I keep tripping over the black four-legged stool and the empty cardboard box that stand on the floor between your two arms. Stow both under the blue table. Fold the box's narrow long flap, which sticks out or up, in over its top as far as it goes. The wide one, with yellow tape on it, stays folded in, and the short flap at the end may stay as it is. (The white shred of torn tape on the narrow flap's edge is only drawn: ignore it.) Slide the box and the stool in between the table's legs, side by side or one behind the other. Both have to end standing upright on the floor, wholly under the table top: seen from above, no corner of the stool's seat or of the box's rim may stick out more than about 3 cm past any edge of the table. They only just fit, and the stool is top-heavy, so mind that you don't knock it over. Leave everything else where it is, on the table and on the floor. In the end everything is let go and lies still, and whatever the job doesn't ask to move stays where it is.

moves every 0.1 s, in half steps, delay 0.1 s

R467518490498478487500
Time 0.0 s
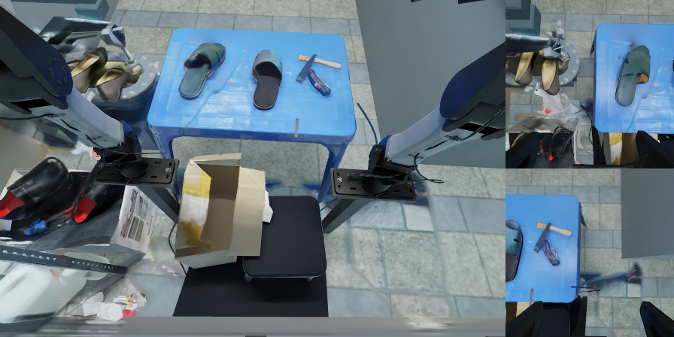C564 R591579384503586551600499494092 L414580395503587548600499495092

R435536479496454477500
R410548468496434467500
R405546463501428462500
R404550461501422455500
R402556460499420453500
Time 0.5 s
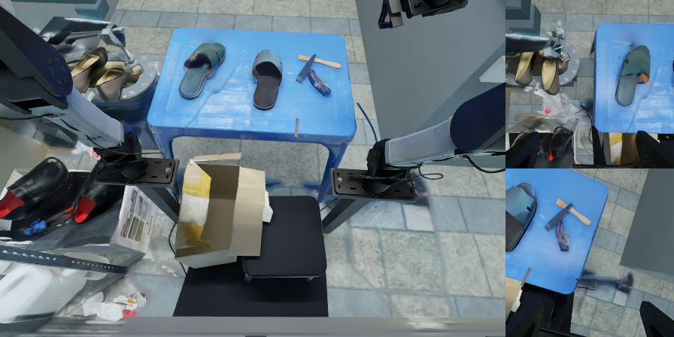C564 R575588380498588548594486531092 L414580395503587548600499495092

R403560463499420451500
R405562463501420451500
R410562458503420452500
R415564453503420452500
R424570440503420454500
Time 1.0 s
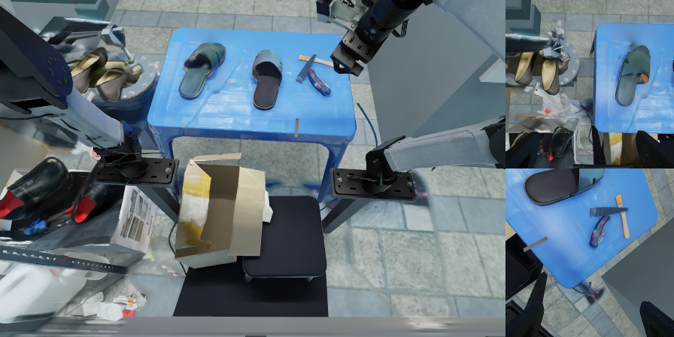C564 R551602370496590543552465578092 L414580395503587548600499495092

R431576434503420456500
R440588419500420457494
R447594408500420459494
R453600395497420461494
R456602392497422461500
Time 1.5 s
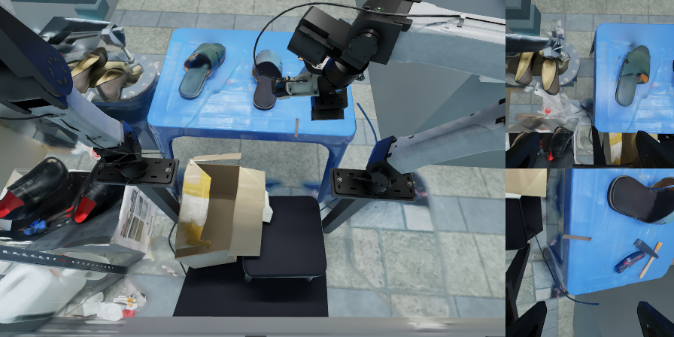C564 R535620352497592538488462592086 L414580395503587548600499495092

R459604388497422463494
R459606386497422465500
R465606385494424466494
R472606382492426468500
R485606381485432473495
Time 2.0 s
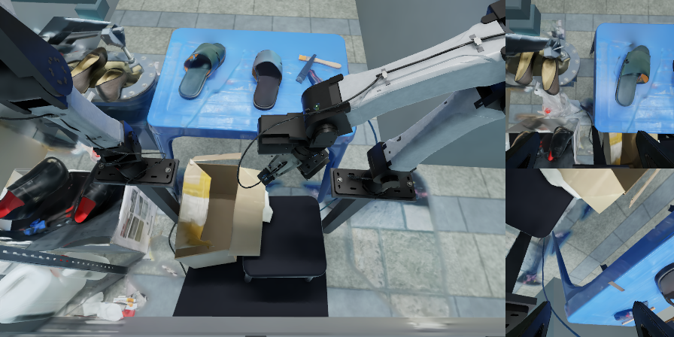C564 R524643328499594534432474569077 L414580395503587548600499495092

R493608378480436476500
R510608378476440479495
R520610376473444481500
R530608376471448484495
R536608377469450484500
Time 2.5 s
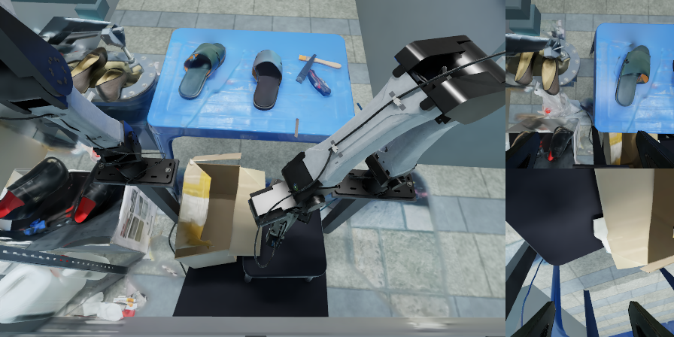C564 R520666303496597522407488535069 L414580395503587548600499495092

R540606379469454484495
R539604381469458484500
R537596383470464486500
R533590384470470486500
R518576385471478490500
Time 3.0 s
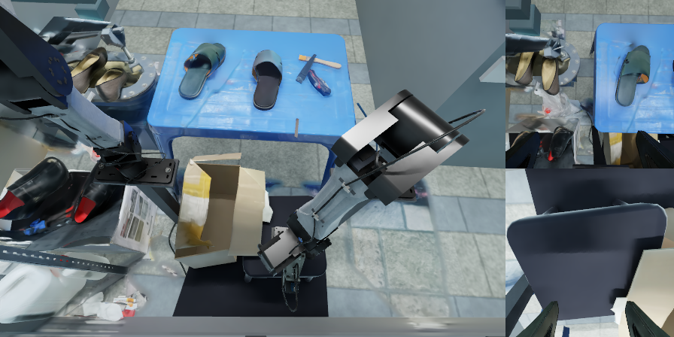C564 R524688279497600503400496508064 L414580395503587548600499495092

R508566385471486492500
R507550403477492493500
R508542418479498492500
R506528440485502495500
R505520454487504495500
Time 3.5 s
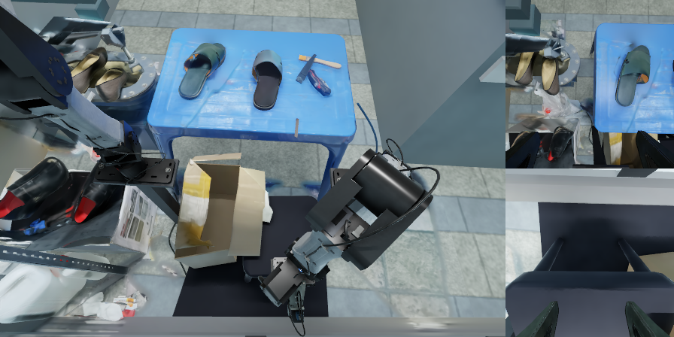C564 R524701262499599489400499498064 L414580395503587548600499495092

R506510469491502494500
R505506476493502495500
R504502480494502497500
R507502485
R507502485
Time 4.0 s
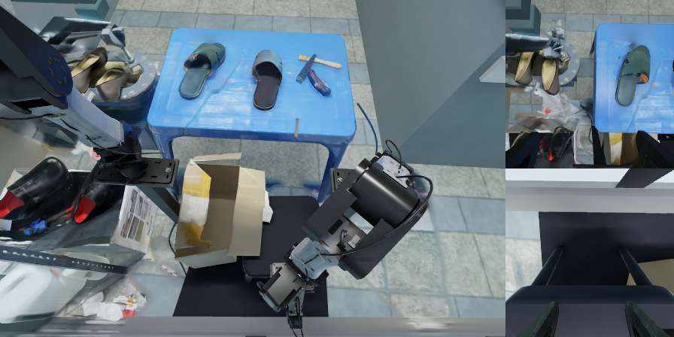C564 R524703258499599486400499500064 L414580395503587548600499495092

R507502487
R504502489
R502500492
R501500494
hold
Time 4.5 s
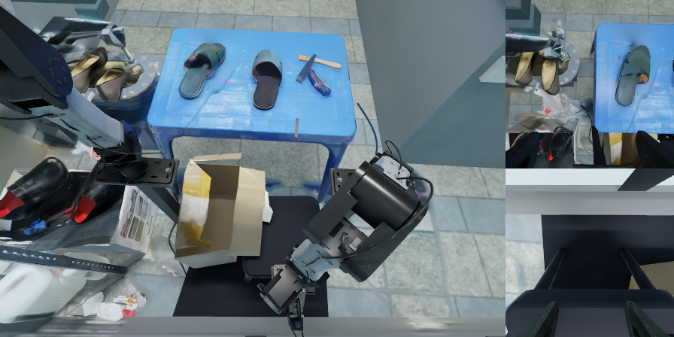C564 R525703257500599485400501500064 L414580395503587548600499495092

hold
hold
hold
R498522502
R498544502502500500500
R502560509507500497500
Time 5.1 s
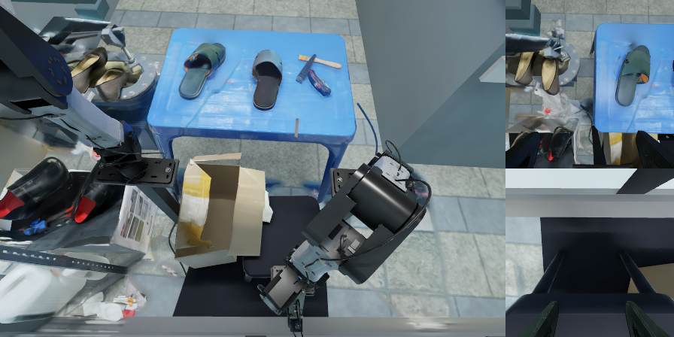C564 R525705256500599483400500500064 L414580395503587548600499495092

R503564515509500498500
R500548522510500500500
R498534530512500502500
R496518542516500503500
R492510551517500505500
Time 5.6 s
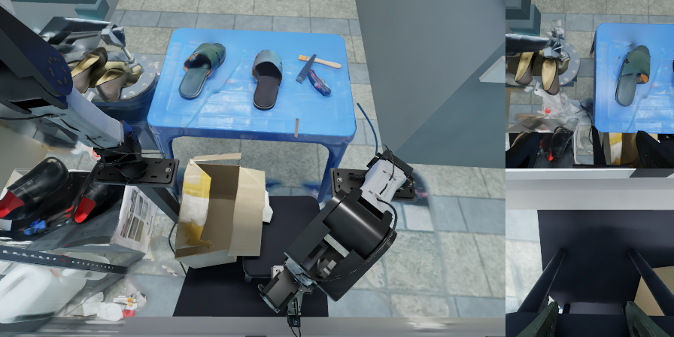C564 R526716259503599488400503500064 L414580395503587548600499495092

R492506562520500504500
R497506577524500503500
R498506595528502503500
R495504607534502505500
R501504622538502503500
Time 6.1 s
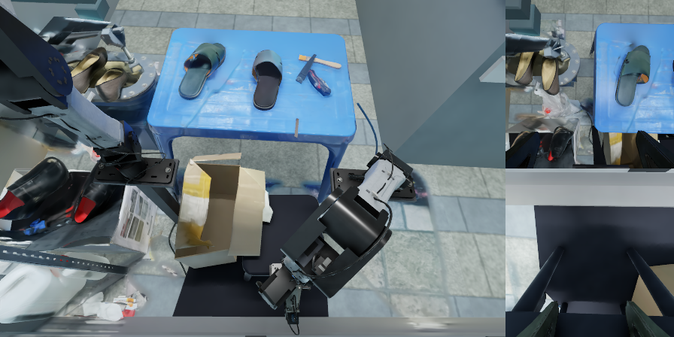C564 R525716261502599489400502500064 L414580395503587548600499495092

R507504632542502504500
R512502639542500502500
R516500640542500502500
R515498642543500500500
R517498642541500500500
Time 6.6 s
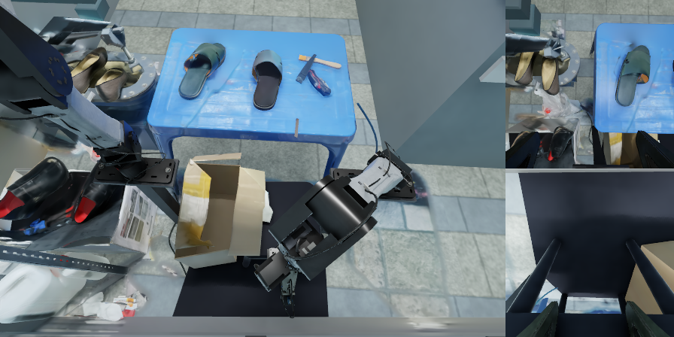C564 R523717275500600500400500501064 L414580395503587548600499495092

R515496642539500499500
R515496642537500499500
R516494640535498499500
R520494640535496497500
R524494639536496495500
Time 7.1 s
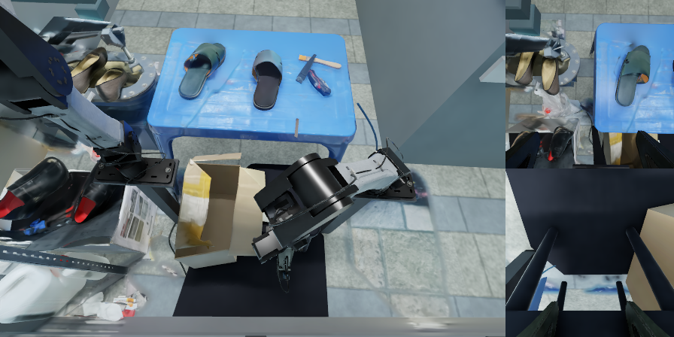C564 R522717293500599511400499506064 L414580395503587548600499495092

R530494640538496495500
R534494639538494493500
R536494637538494491500
R539492636539496489500
R541490634539496487500
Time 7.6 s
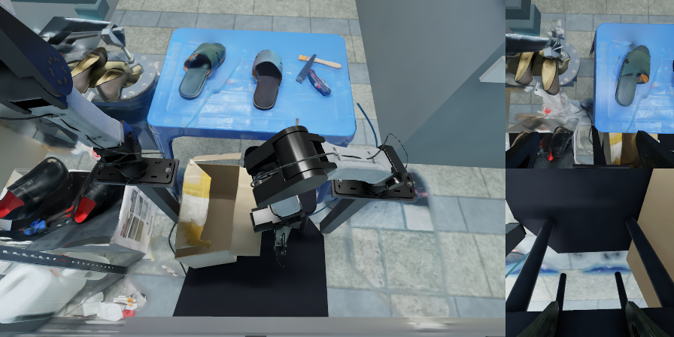C564 R522717312498598522400497508064 L414580395503587548600499495092

R541490632539494487500
R542488628539494487500
R545486625540492485500
R541484624542494486500
R543484625540494483500
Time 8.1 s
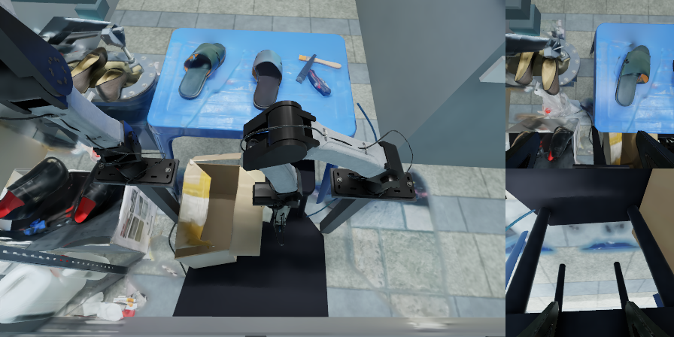C564 R523718332498594534400495508064 L414580395503587548600499495092

R543482623540496483500
R544480621540496481500
R543480614538496481500
R541482602534494480500
R539482595534496480500
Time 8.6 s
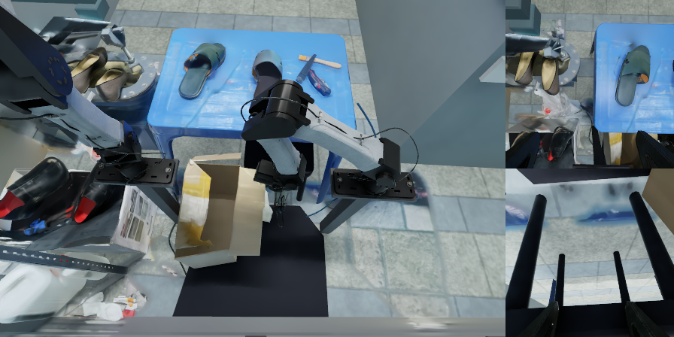C564 R524718350498589546401494508064 L414580395503587548600499495092

R535482584532496480500
R530482575528498483500
R529480563525500485500
R524480554523500486500
R521482541519502487500
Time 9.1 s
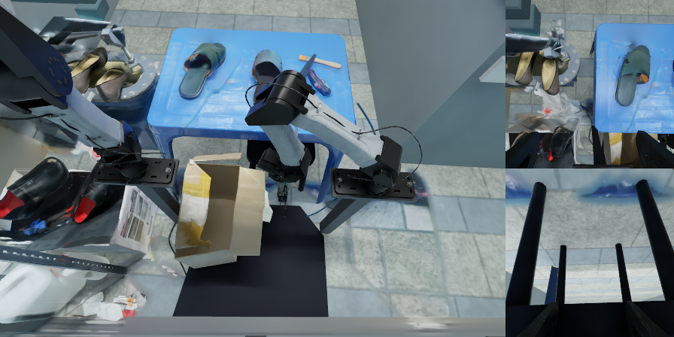C564 R527718360500584554400496506064 L414580395503587548600499495092

R520482532517502487500
R519482530516502489500
R517484528516504489500
R517484528516504489500
R517484528514504491500
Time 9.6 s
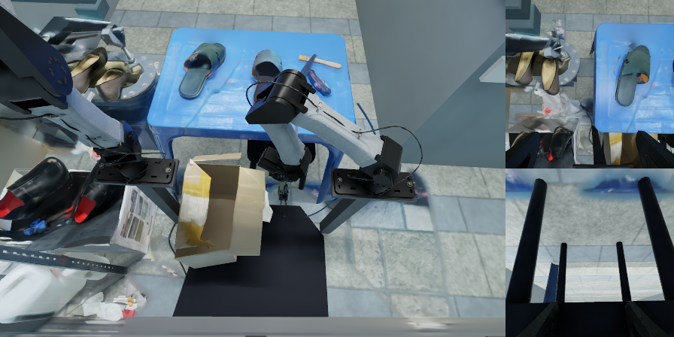C564 R527717362501583556400498505064 L414580395503587548600499495092

R518484524514504492500
R515486519511504494500
R507488516509504498500
R502492511506504499500
R501494506
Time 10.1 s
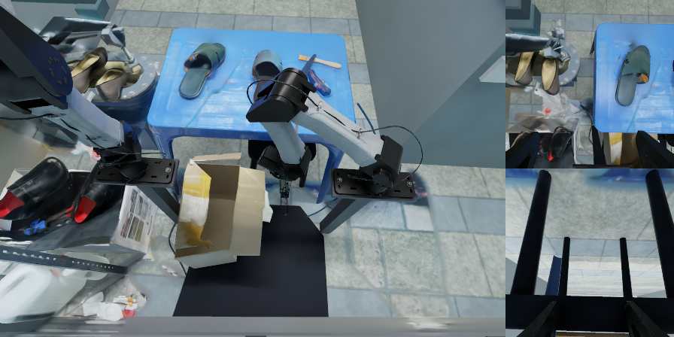C564 R529716364504580560400502505064 L414580395503587548600499495092

R499496504
hold
hold
hold
R496498497
R496498497
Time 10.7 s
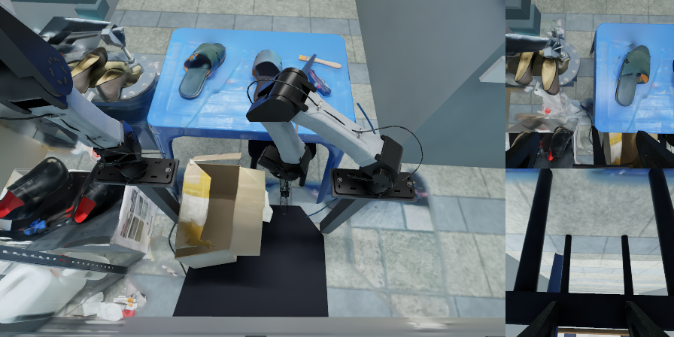C564 R530716365505579561400502506064 L414580395503587548600499495092

hold
R496500497
R496500497
hold
R496500499
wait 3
R499500475500494502500
R499502451500490502500
R504504425500486500500
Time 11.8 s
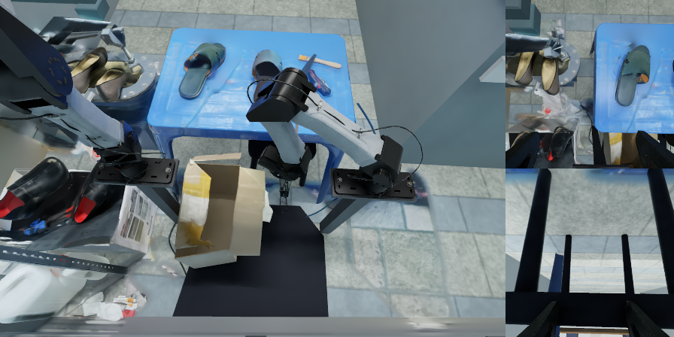C564 R529715365504579562400501506064 L414580395503587548600499495092

R510510406498480498500
R511514402506474499500
R517518401511470498500
R519520402519464498510
R518518408527460499510
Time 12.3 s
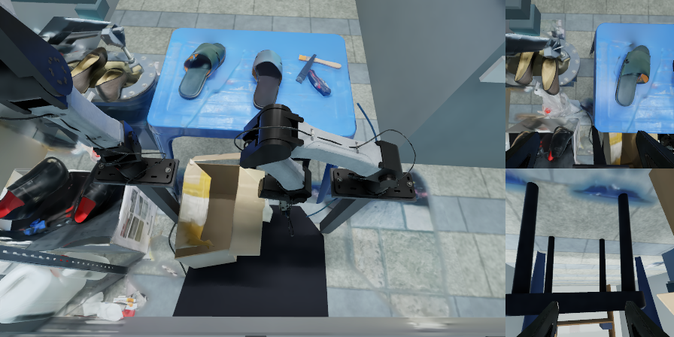C564 R524715346488575566401497486066 L414580395503587548600499495092

R511514412532456502511
R502514419535454507506
R490512425536456513510
R487512428537456517507
R488510438535460519508
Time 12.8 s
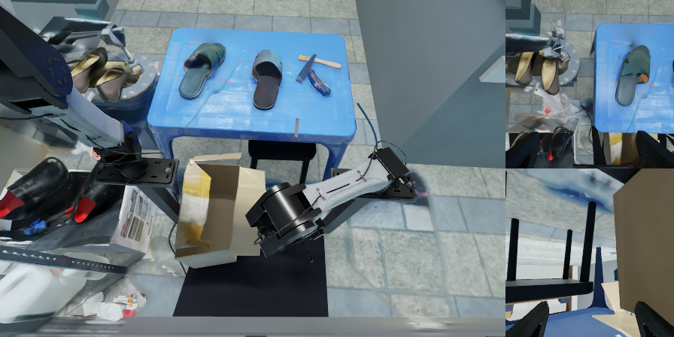C564 R520717325461559571412498452084 L414580395503587548600499495092

R488508449533462519505
R496506469528472514500
R503506484523480507500
R512506500518488501500
R518510510513492496500
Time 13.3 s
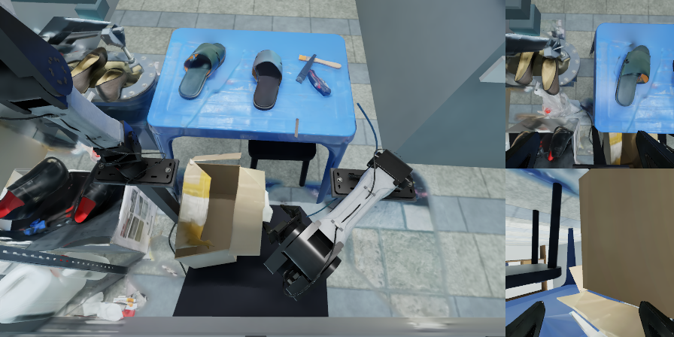C564 R514717314440542568424495435090 L414580395503587548600499495092

R522512514511494494500
R522514514510496492500
R522516514508496491500
R522516512506496491500
R520514512506496491500
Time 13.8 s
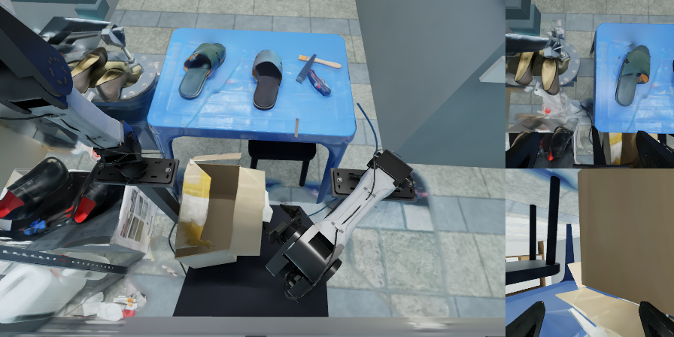C564 R515717314438539569425497434090 L414580395503587548600499495092

R511508504503496494500
R506504501
hold
hold
hold
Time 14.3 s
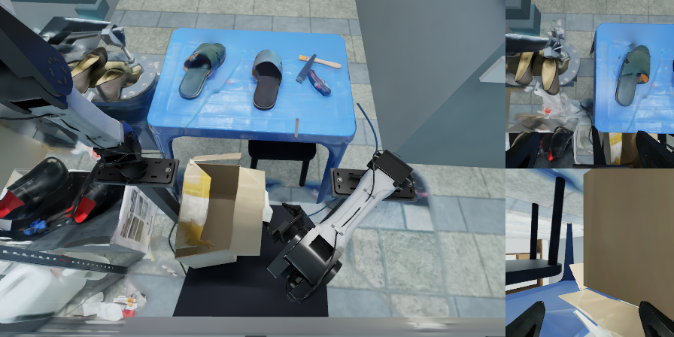C564 R516718315438539568426500433090 L414580395503587548600499495092

R504502503
R504502503
R504502503
R504500503
R504500503
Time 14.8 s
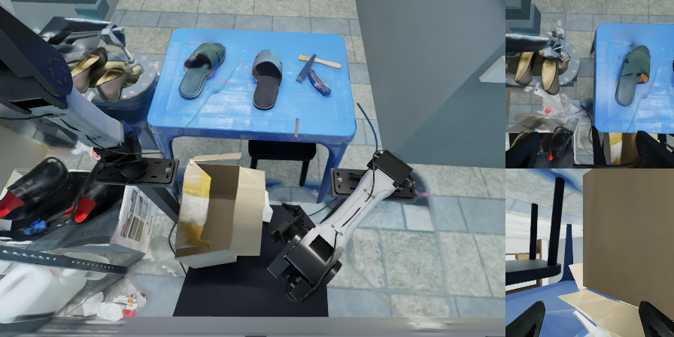C564 R516718315438539568426500433090 L414580395503587548600499495092

hold
hold
hold
R485496501
R469492502
R462480505
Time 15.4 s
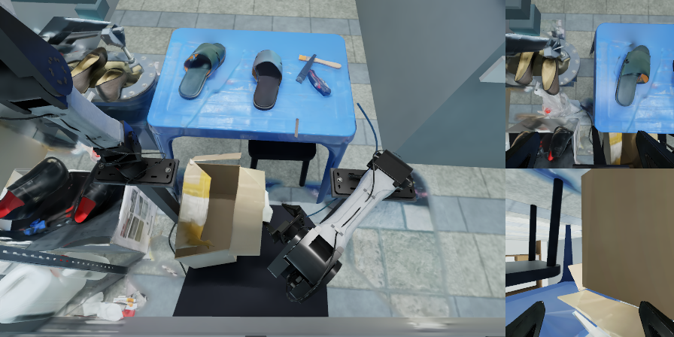C564 R515718314437540567426497432090 L414580395503587548600499495092

R466470510507500493500
R471452502507500493500
R469438492
R468428486
R470426486495502503500
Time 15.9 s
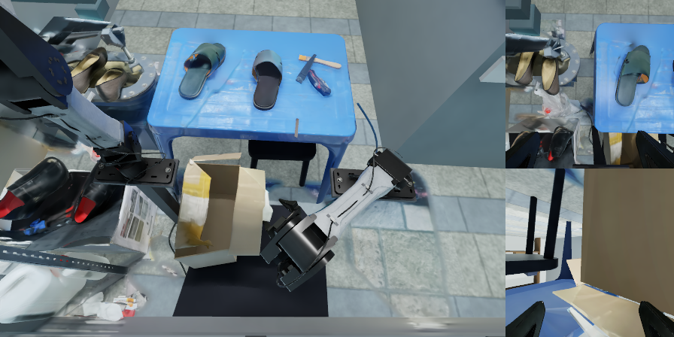C564 R513712317439540568427504432090 L414580395503587548600499495092

R464420487493504505500
R460420486489506506500
R460420488487508502500
R459424490486508499500
R449428490480510496500
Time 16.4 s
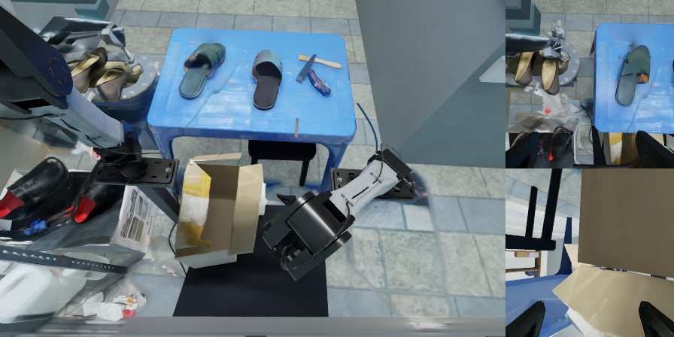C564 R510697316442544568425504433090 L414580395503587548600499495092

R438436492475512491500
R424448491470512488500
R411460489464512487500
R401480483460514486500
R394492479456514487500
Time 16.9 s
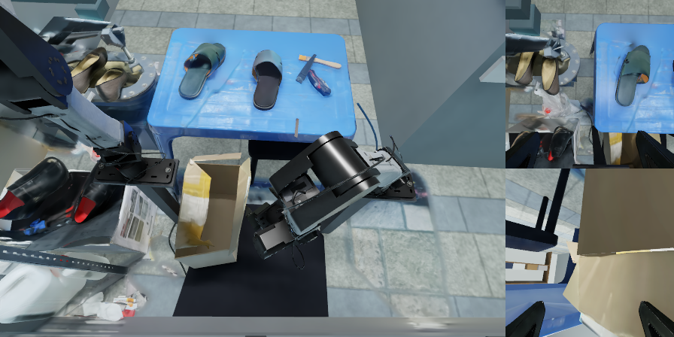C564 R501688318456559567420508441090 L414580395503587548600499495092

R396508478455514489500
R402516479457512492500
R416524480462510495500
R434536481468510496500
R460542488477508493500
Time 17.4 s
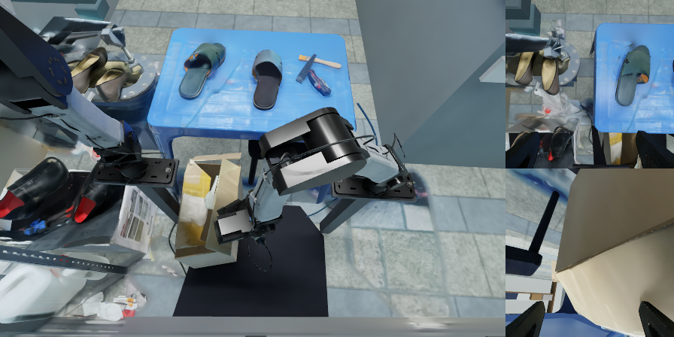C564 R485691316469577556415503448090 L414580395503587548600499495092

R471540490480506496500
R477528493486506499500
R481520494488504500500
R480510496492504500500
R482508499492504500500
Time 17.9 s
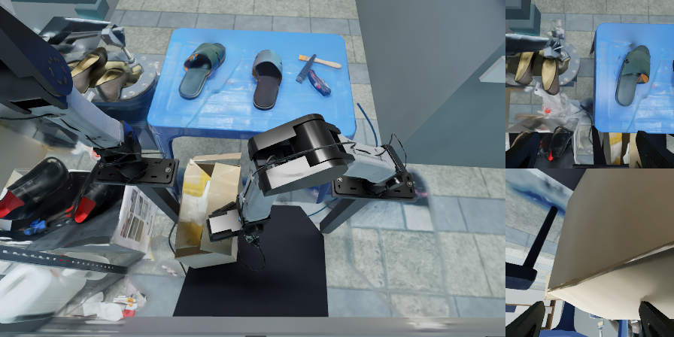C564 R483697315473582551414504449090 L414580395503587548600499495092

R482508499491504502500
R482510499491504502500
R484510499493504503500
R482510499493504503500
R482510499491504502500
R482510499491504502500
R485486485486508499500
R487464471480514496500
R474452444474520497500
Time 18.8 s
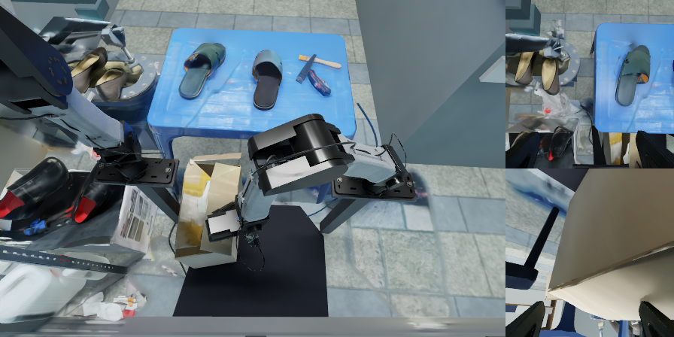C564 R484697315477583551414507450090 L414580395503587548600499495092

R450442421471526504500
R412446387468530516500
R397456368470534521500
R400478364470536517500
R419504372472538507500
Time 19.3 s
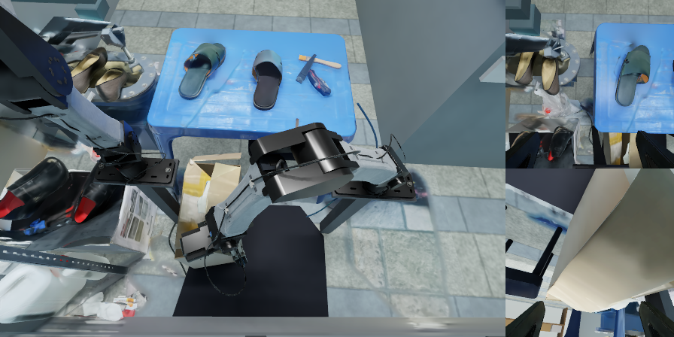C564 R476689299488590543408506461090 L414580395503587548600499495092

R433524383473538503500
R434528387475536505500
R446534402478530506500
R455540416480524506500
R469534439485518505500
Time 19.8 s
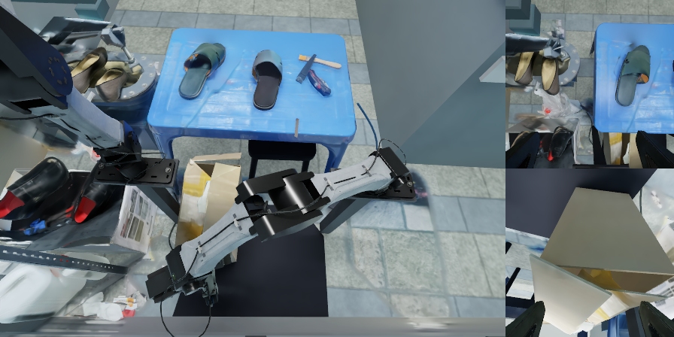C564 R465696279495594535403504476090 L414580395503587548600499495092

R476524457487516504500
R483506472491512504500
R483496480491508506500
R487492485493506505500
R489492486493506503500
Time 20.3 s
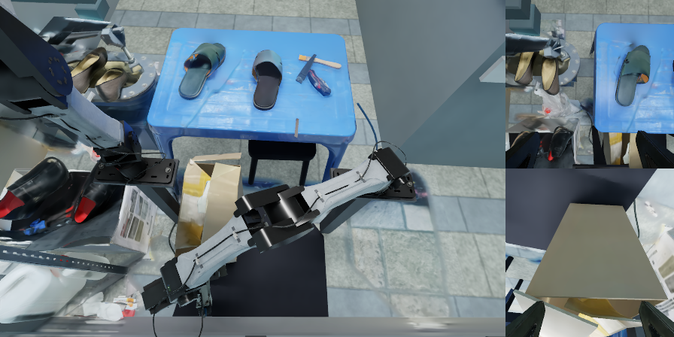C564 R463701274497595532402503481090 L414580395503587548600499495092

R489490486493504505500
R488492488493504505500
R494494491
R493494493
R493492495
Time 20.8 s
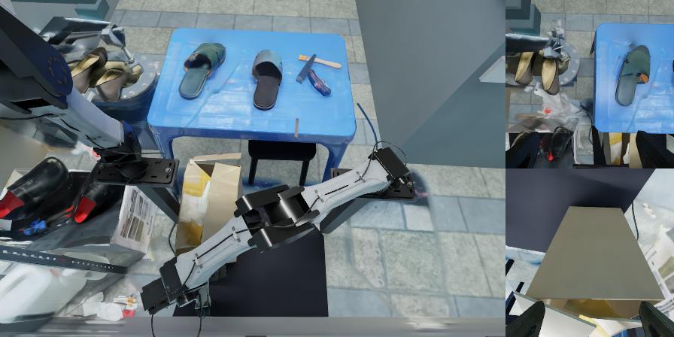C564 R462701273497595531402503483090 L414580395503587548600499495092

R493492497
R493492497
R494492497
R494492497
R494492499
R494494499
R494494499
R496494497
R496494499
R498496500
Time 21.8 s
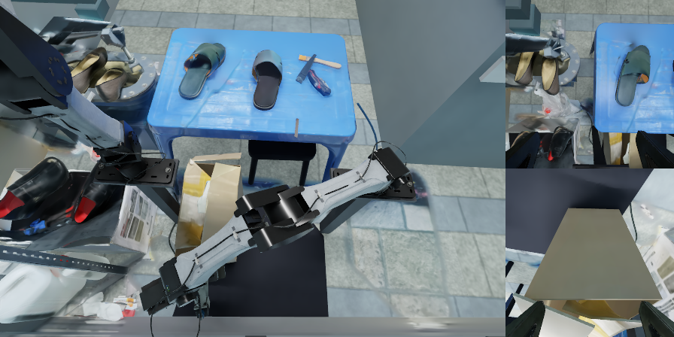C564 R462701272497595530401502483090 L414580395503587548600499495092

R498496500
R498496500
R498496500
R498496500
R498496500
R498496500
R496518501504500501500
R494538501506500501500
R495564507510500500500
R520600524518500491500
R536610544527502489500
R534596554530502492500
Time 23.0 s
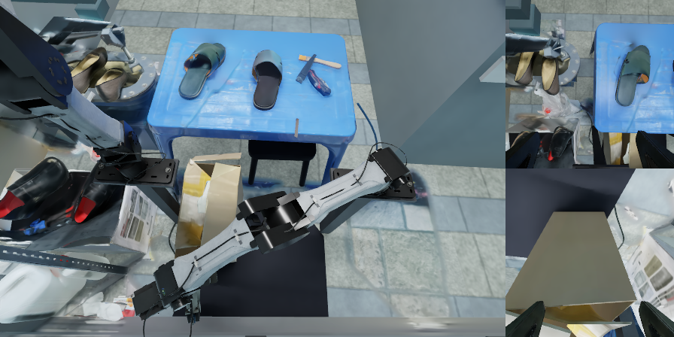C564 R456703270491595529402496483090 L414580395503587548600499495092

R525568560529502496500
R518550563529500499500
R520544573527500499500
R530546587527502495500
R527528593526502493500
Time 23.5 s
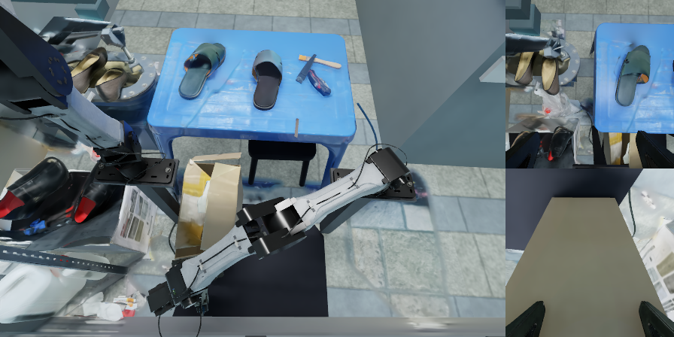C564 R458713275490591540402497482090 L414580395503587548600499495092

R517518609528502493500
R516520625530502494500
R512518637532502494500
R514516649532502494500
R519522663534502492500
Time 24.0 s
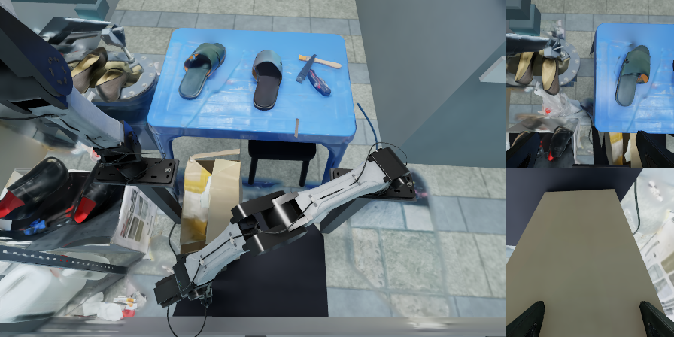C564 R459714281488590542402495482090 L414580395503587548600499495092

R527526676537502489500
R533528686540502485500
R537526688540500485500
R500500500500500500500
R500500500500500500500
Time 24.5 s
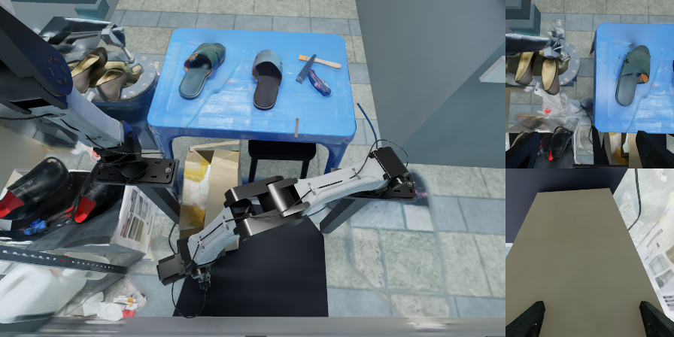C564 R458715292485589542402491483090 L414580395503587548600499495092

R491500486
R502512502
R508512512505502497500
R511516518507504497500
R511516518507504497500
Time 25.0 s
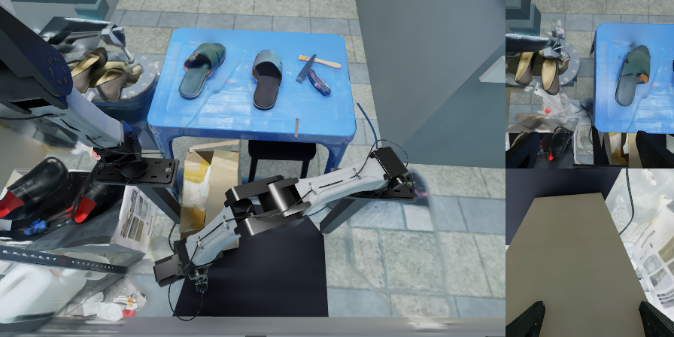C564 R456713289482590540402489483090 L414580395503587548600499495092

R510516520507504497500
R512518521507502495500
R513518517505502495500
R514520513503502494500
R515520509
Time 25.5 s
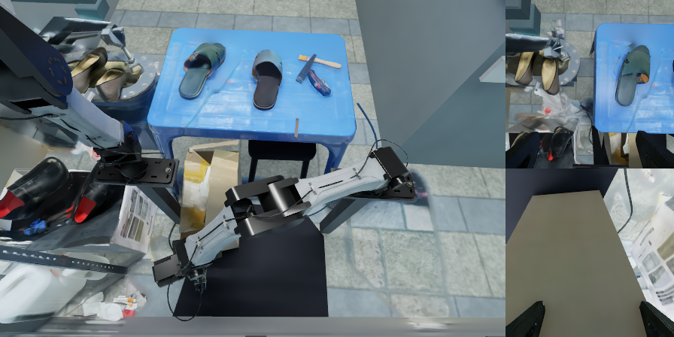C564 R455713289482589541402488483090 L414580395503587548600499495092

R513518509
R507510505
R505506505
R505504505
R505504505
R511526494507500503500
R517548485515500507500
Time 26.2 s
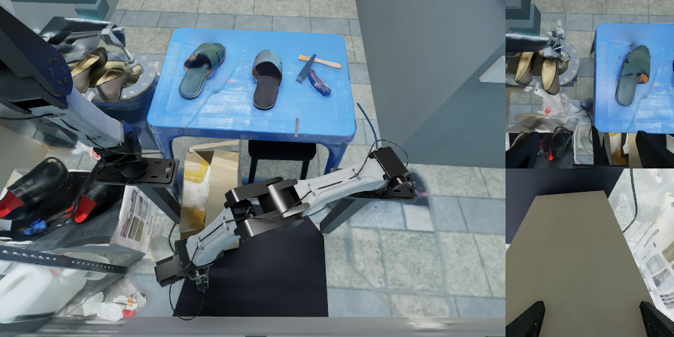C564 R456715290483589542402490483090 L414580395503587548600499495092

R523576484519502518500
R523586486519502526500
R519584487517502538500
R518580491514504542500
R522578502514504542500
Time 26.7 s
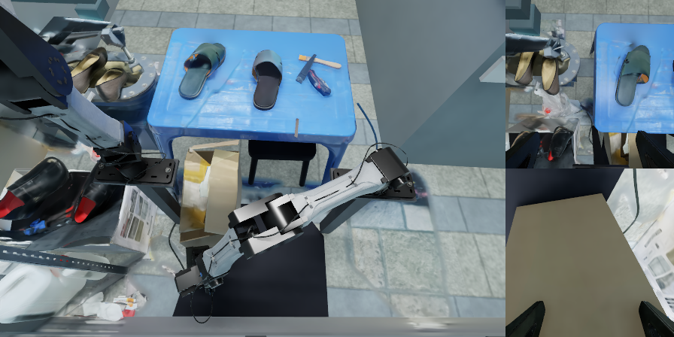C564 R459732288470582549405474484090 L414580395503587548600499495092

R526576511515504538500
R524556521513504529500
R517534526510502520500
R505504525508500514500
R504490533507500507500
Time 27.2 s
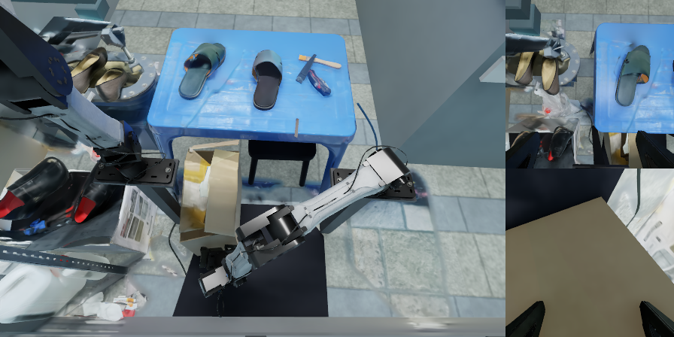C564 R462747291454571554412454485090 L414580395503587548600499495092

R506484542508500502500
R504476554511502498500
R501470565513502496500
R498466575513504498500
R496464583515506499500
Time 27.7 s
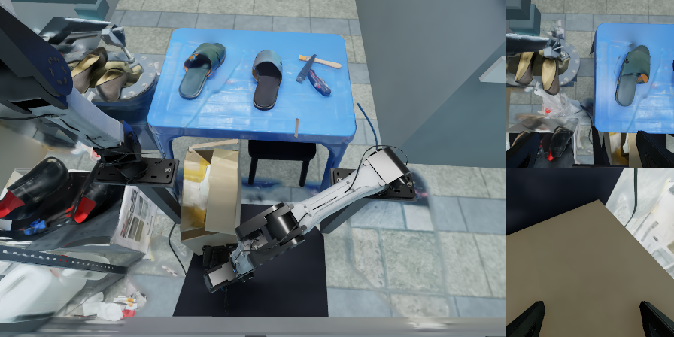C564 R464747292450571550414451484090 L414580395503587548600499495092

R496462585517508497500
R494464574516508499500
R494466564516506499500
R492466551516506501500
R490466543514506503500
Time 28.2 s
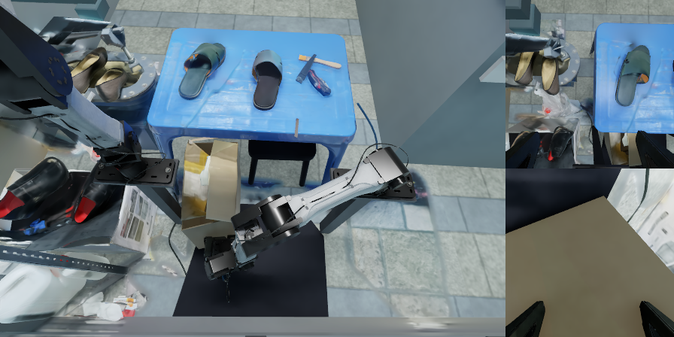C564 R465746300452571551413453484090 L414580395503587548600499495092

R488466538514506503500
R486466538514508503500
R486466538514508503500
R484466538511508504500
R483464537511508504500
R484466538511508504500
R486464552514508503500
R487464569514508503500
R489464588516508503500
R489462598516510503500
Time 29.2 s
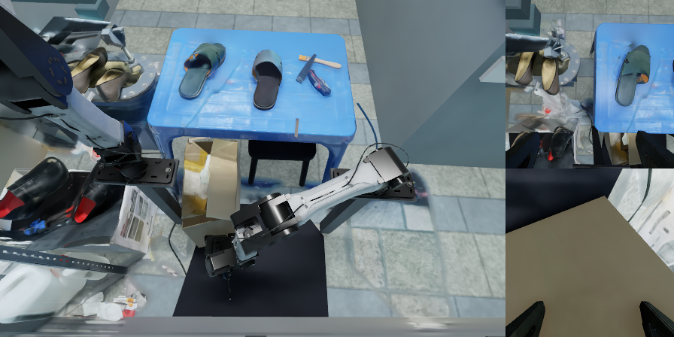C564 R465746302451571551414453483090 L414580395503587548600499495092

R490462602518510501500
R491462600518510501500
R493462600518510501500
R492462602518510503500
R493464607516510501500
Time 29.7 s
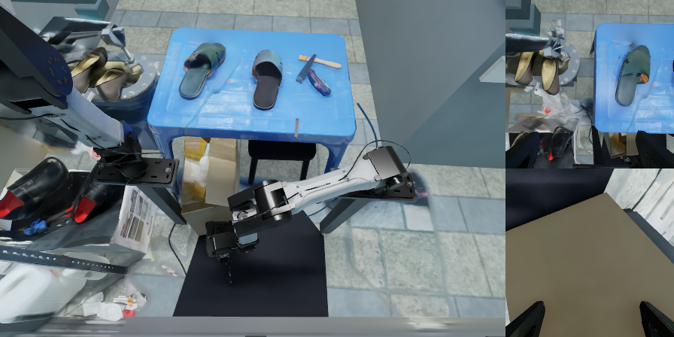C564 R465746315451570552414452484090 L414580395503587548600499495092

R495464611516510501500
R495466611518510501500
R497466611518510500500
R499468612518510500500
R501472612516510499500
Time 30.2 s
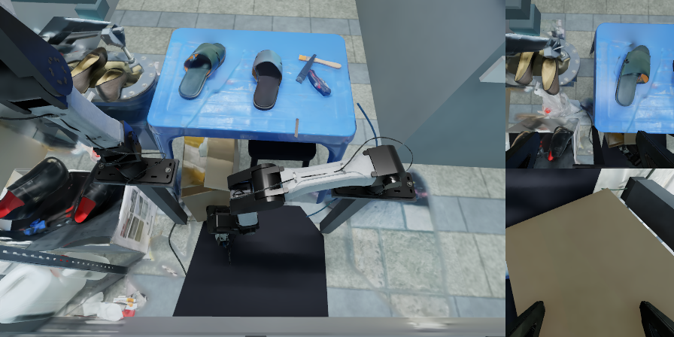C564 R465745330451568555414451485090 L414580395503587548600499495092

R503474613516510499500
R506478613516510499500
R511480612515510499500
R515486609515508497500
R517488609513508496500
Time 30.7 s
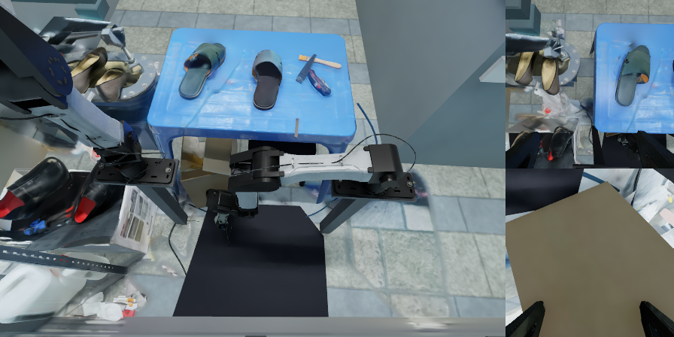C564 R464744345451566557415450485090 L414580395503587548600499495092

R517488609513508496500
R513486609513510498500
R512486608513510498500
R509482602512512500500
R506480597512512500500
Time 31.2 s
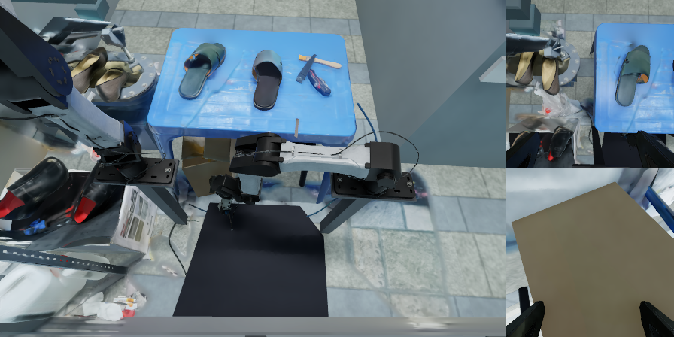C564 R466745359452567557414452483090 L414580395503587548600499495092

R505478591512512502500
R504478586512512502500
R504476576511512504500
R503474568511514504500
R503474560511514504500
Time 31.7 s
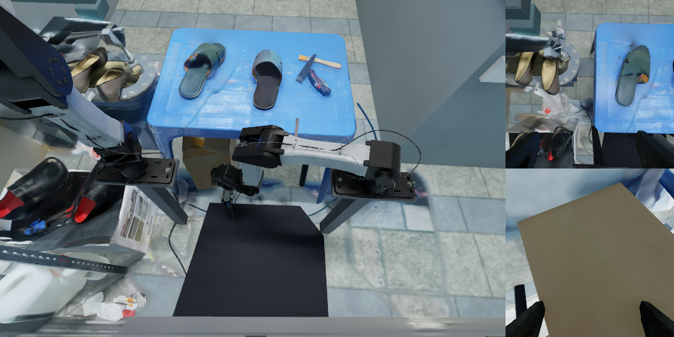C564 R467746367452568556413453483090 L414580395503587548600499495092

R502474553513514505500
R500472553513514505500
R500472551513514505500
R500472551513514505500
R500474551513514505500
R500472551513514505500
R500472551511514504500
R500472551511514504500
R500472551511514504500
R501474527512514502500
R504476501511512498500
R507476473509512496500
R511476445505510493500
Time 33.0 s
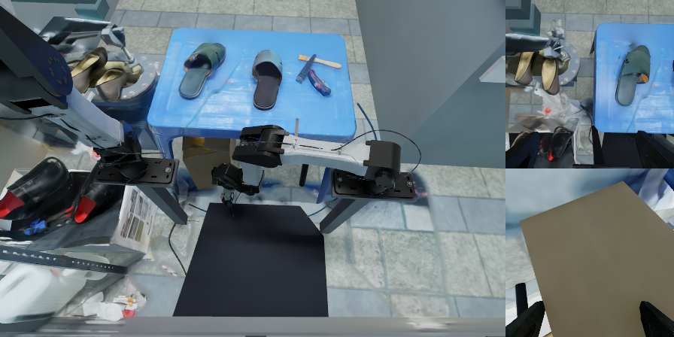C564 R468747368455568558412455484090 L414580395503587548600499495092

R505460422502504490500
R490438406498500491500
R481410409497500493500
R477394410494500497500
R480398415494502497500
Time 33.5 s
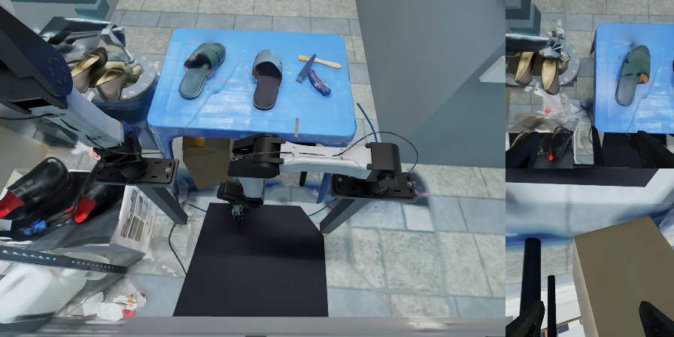C564 R480746351471576557405474486090 L414580395503587548600499495092

R488410416493502497500
R484428434496502501500
R479440449495502505500
R473452470498502510500
R471458482498500510500
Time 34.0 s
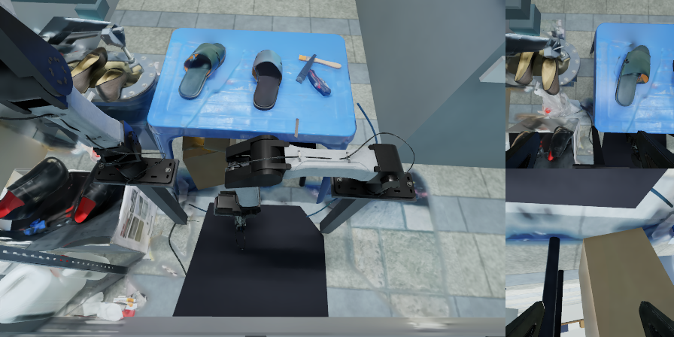C564 R484736339479581555402483487090 L414580395503587548600499495092

R468462488500498510500
R466462487500498510500
R466462487500498510500
R464462487500496510500
R468468488498496508500
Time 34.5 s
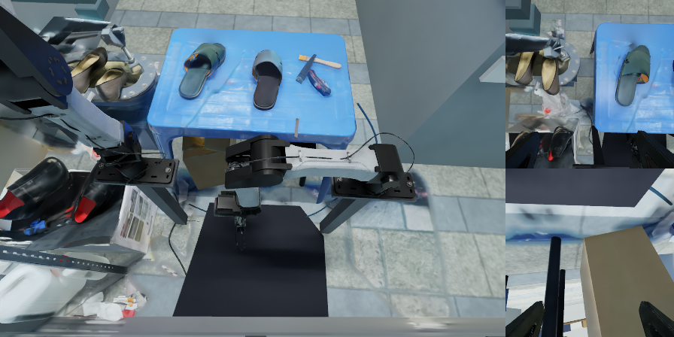C564 R483735338478581555402482488090 L414580395503587548600499495092

R479480492499498506500
R493492497
R502502498
R502502498
hold
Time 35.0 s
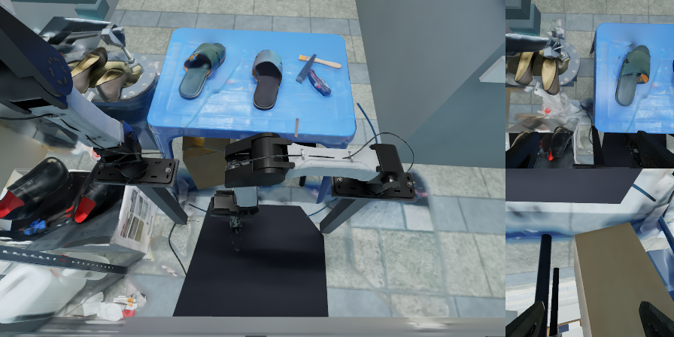C564 R479731337475580555403479487090 L414580395503587548600499495092

hold
hold
hold
hold
hold
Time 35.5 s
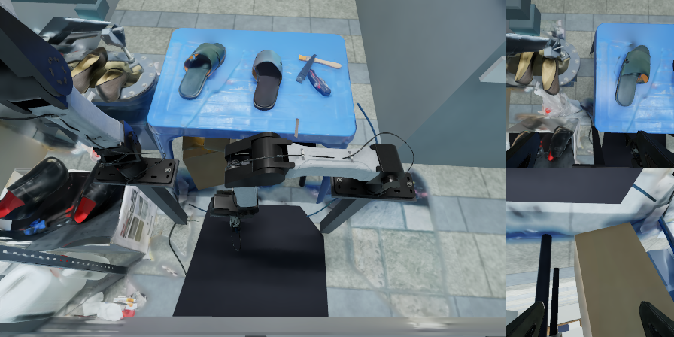C564 R480731337475580555403479487090 L414580395503587548600499495092

hold
hold
hold
hold
hold
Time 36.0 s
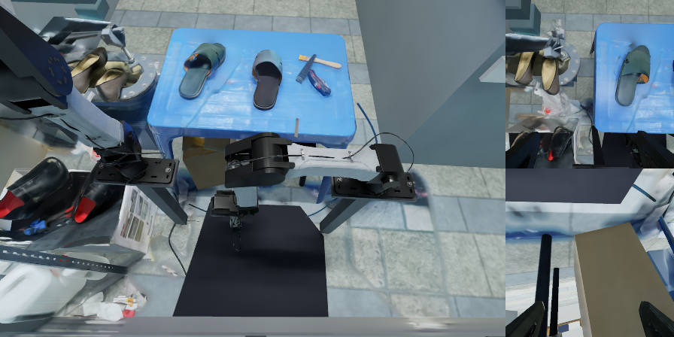C564 R480731337475580555403479487090 L414580395503587548600499495092

done
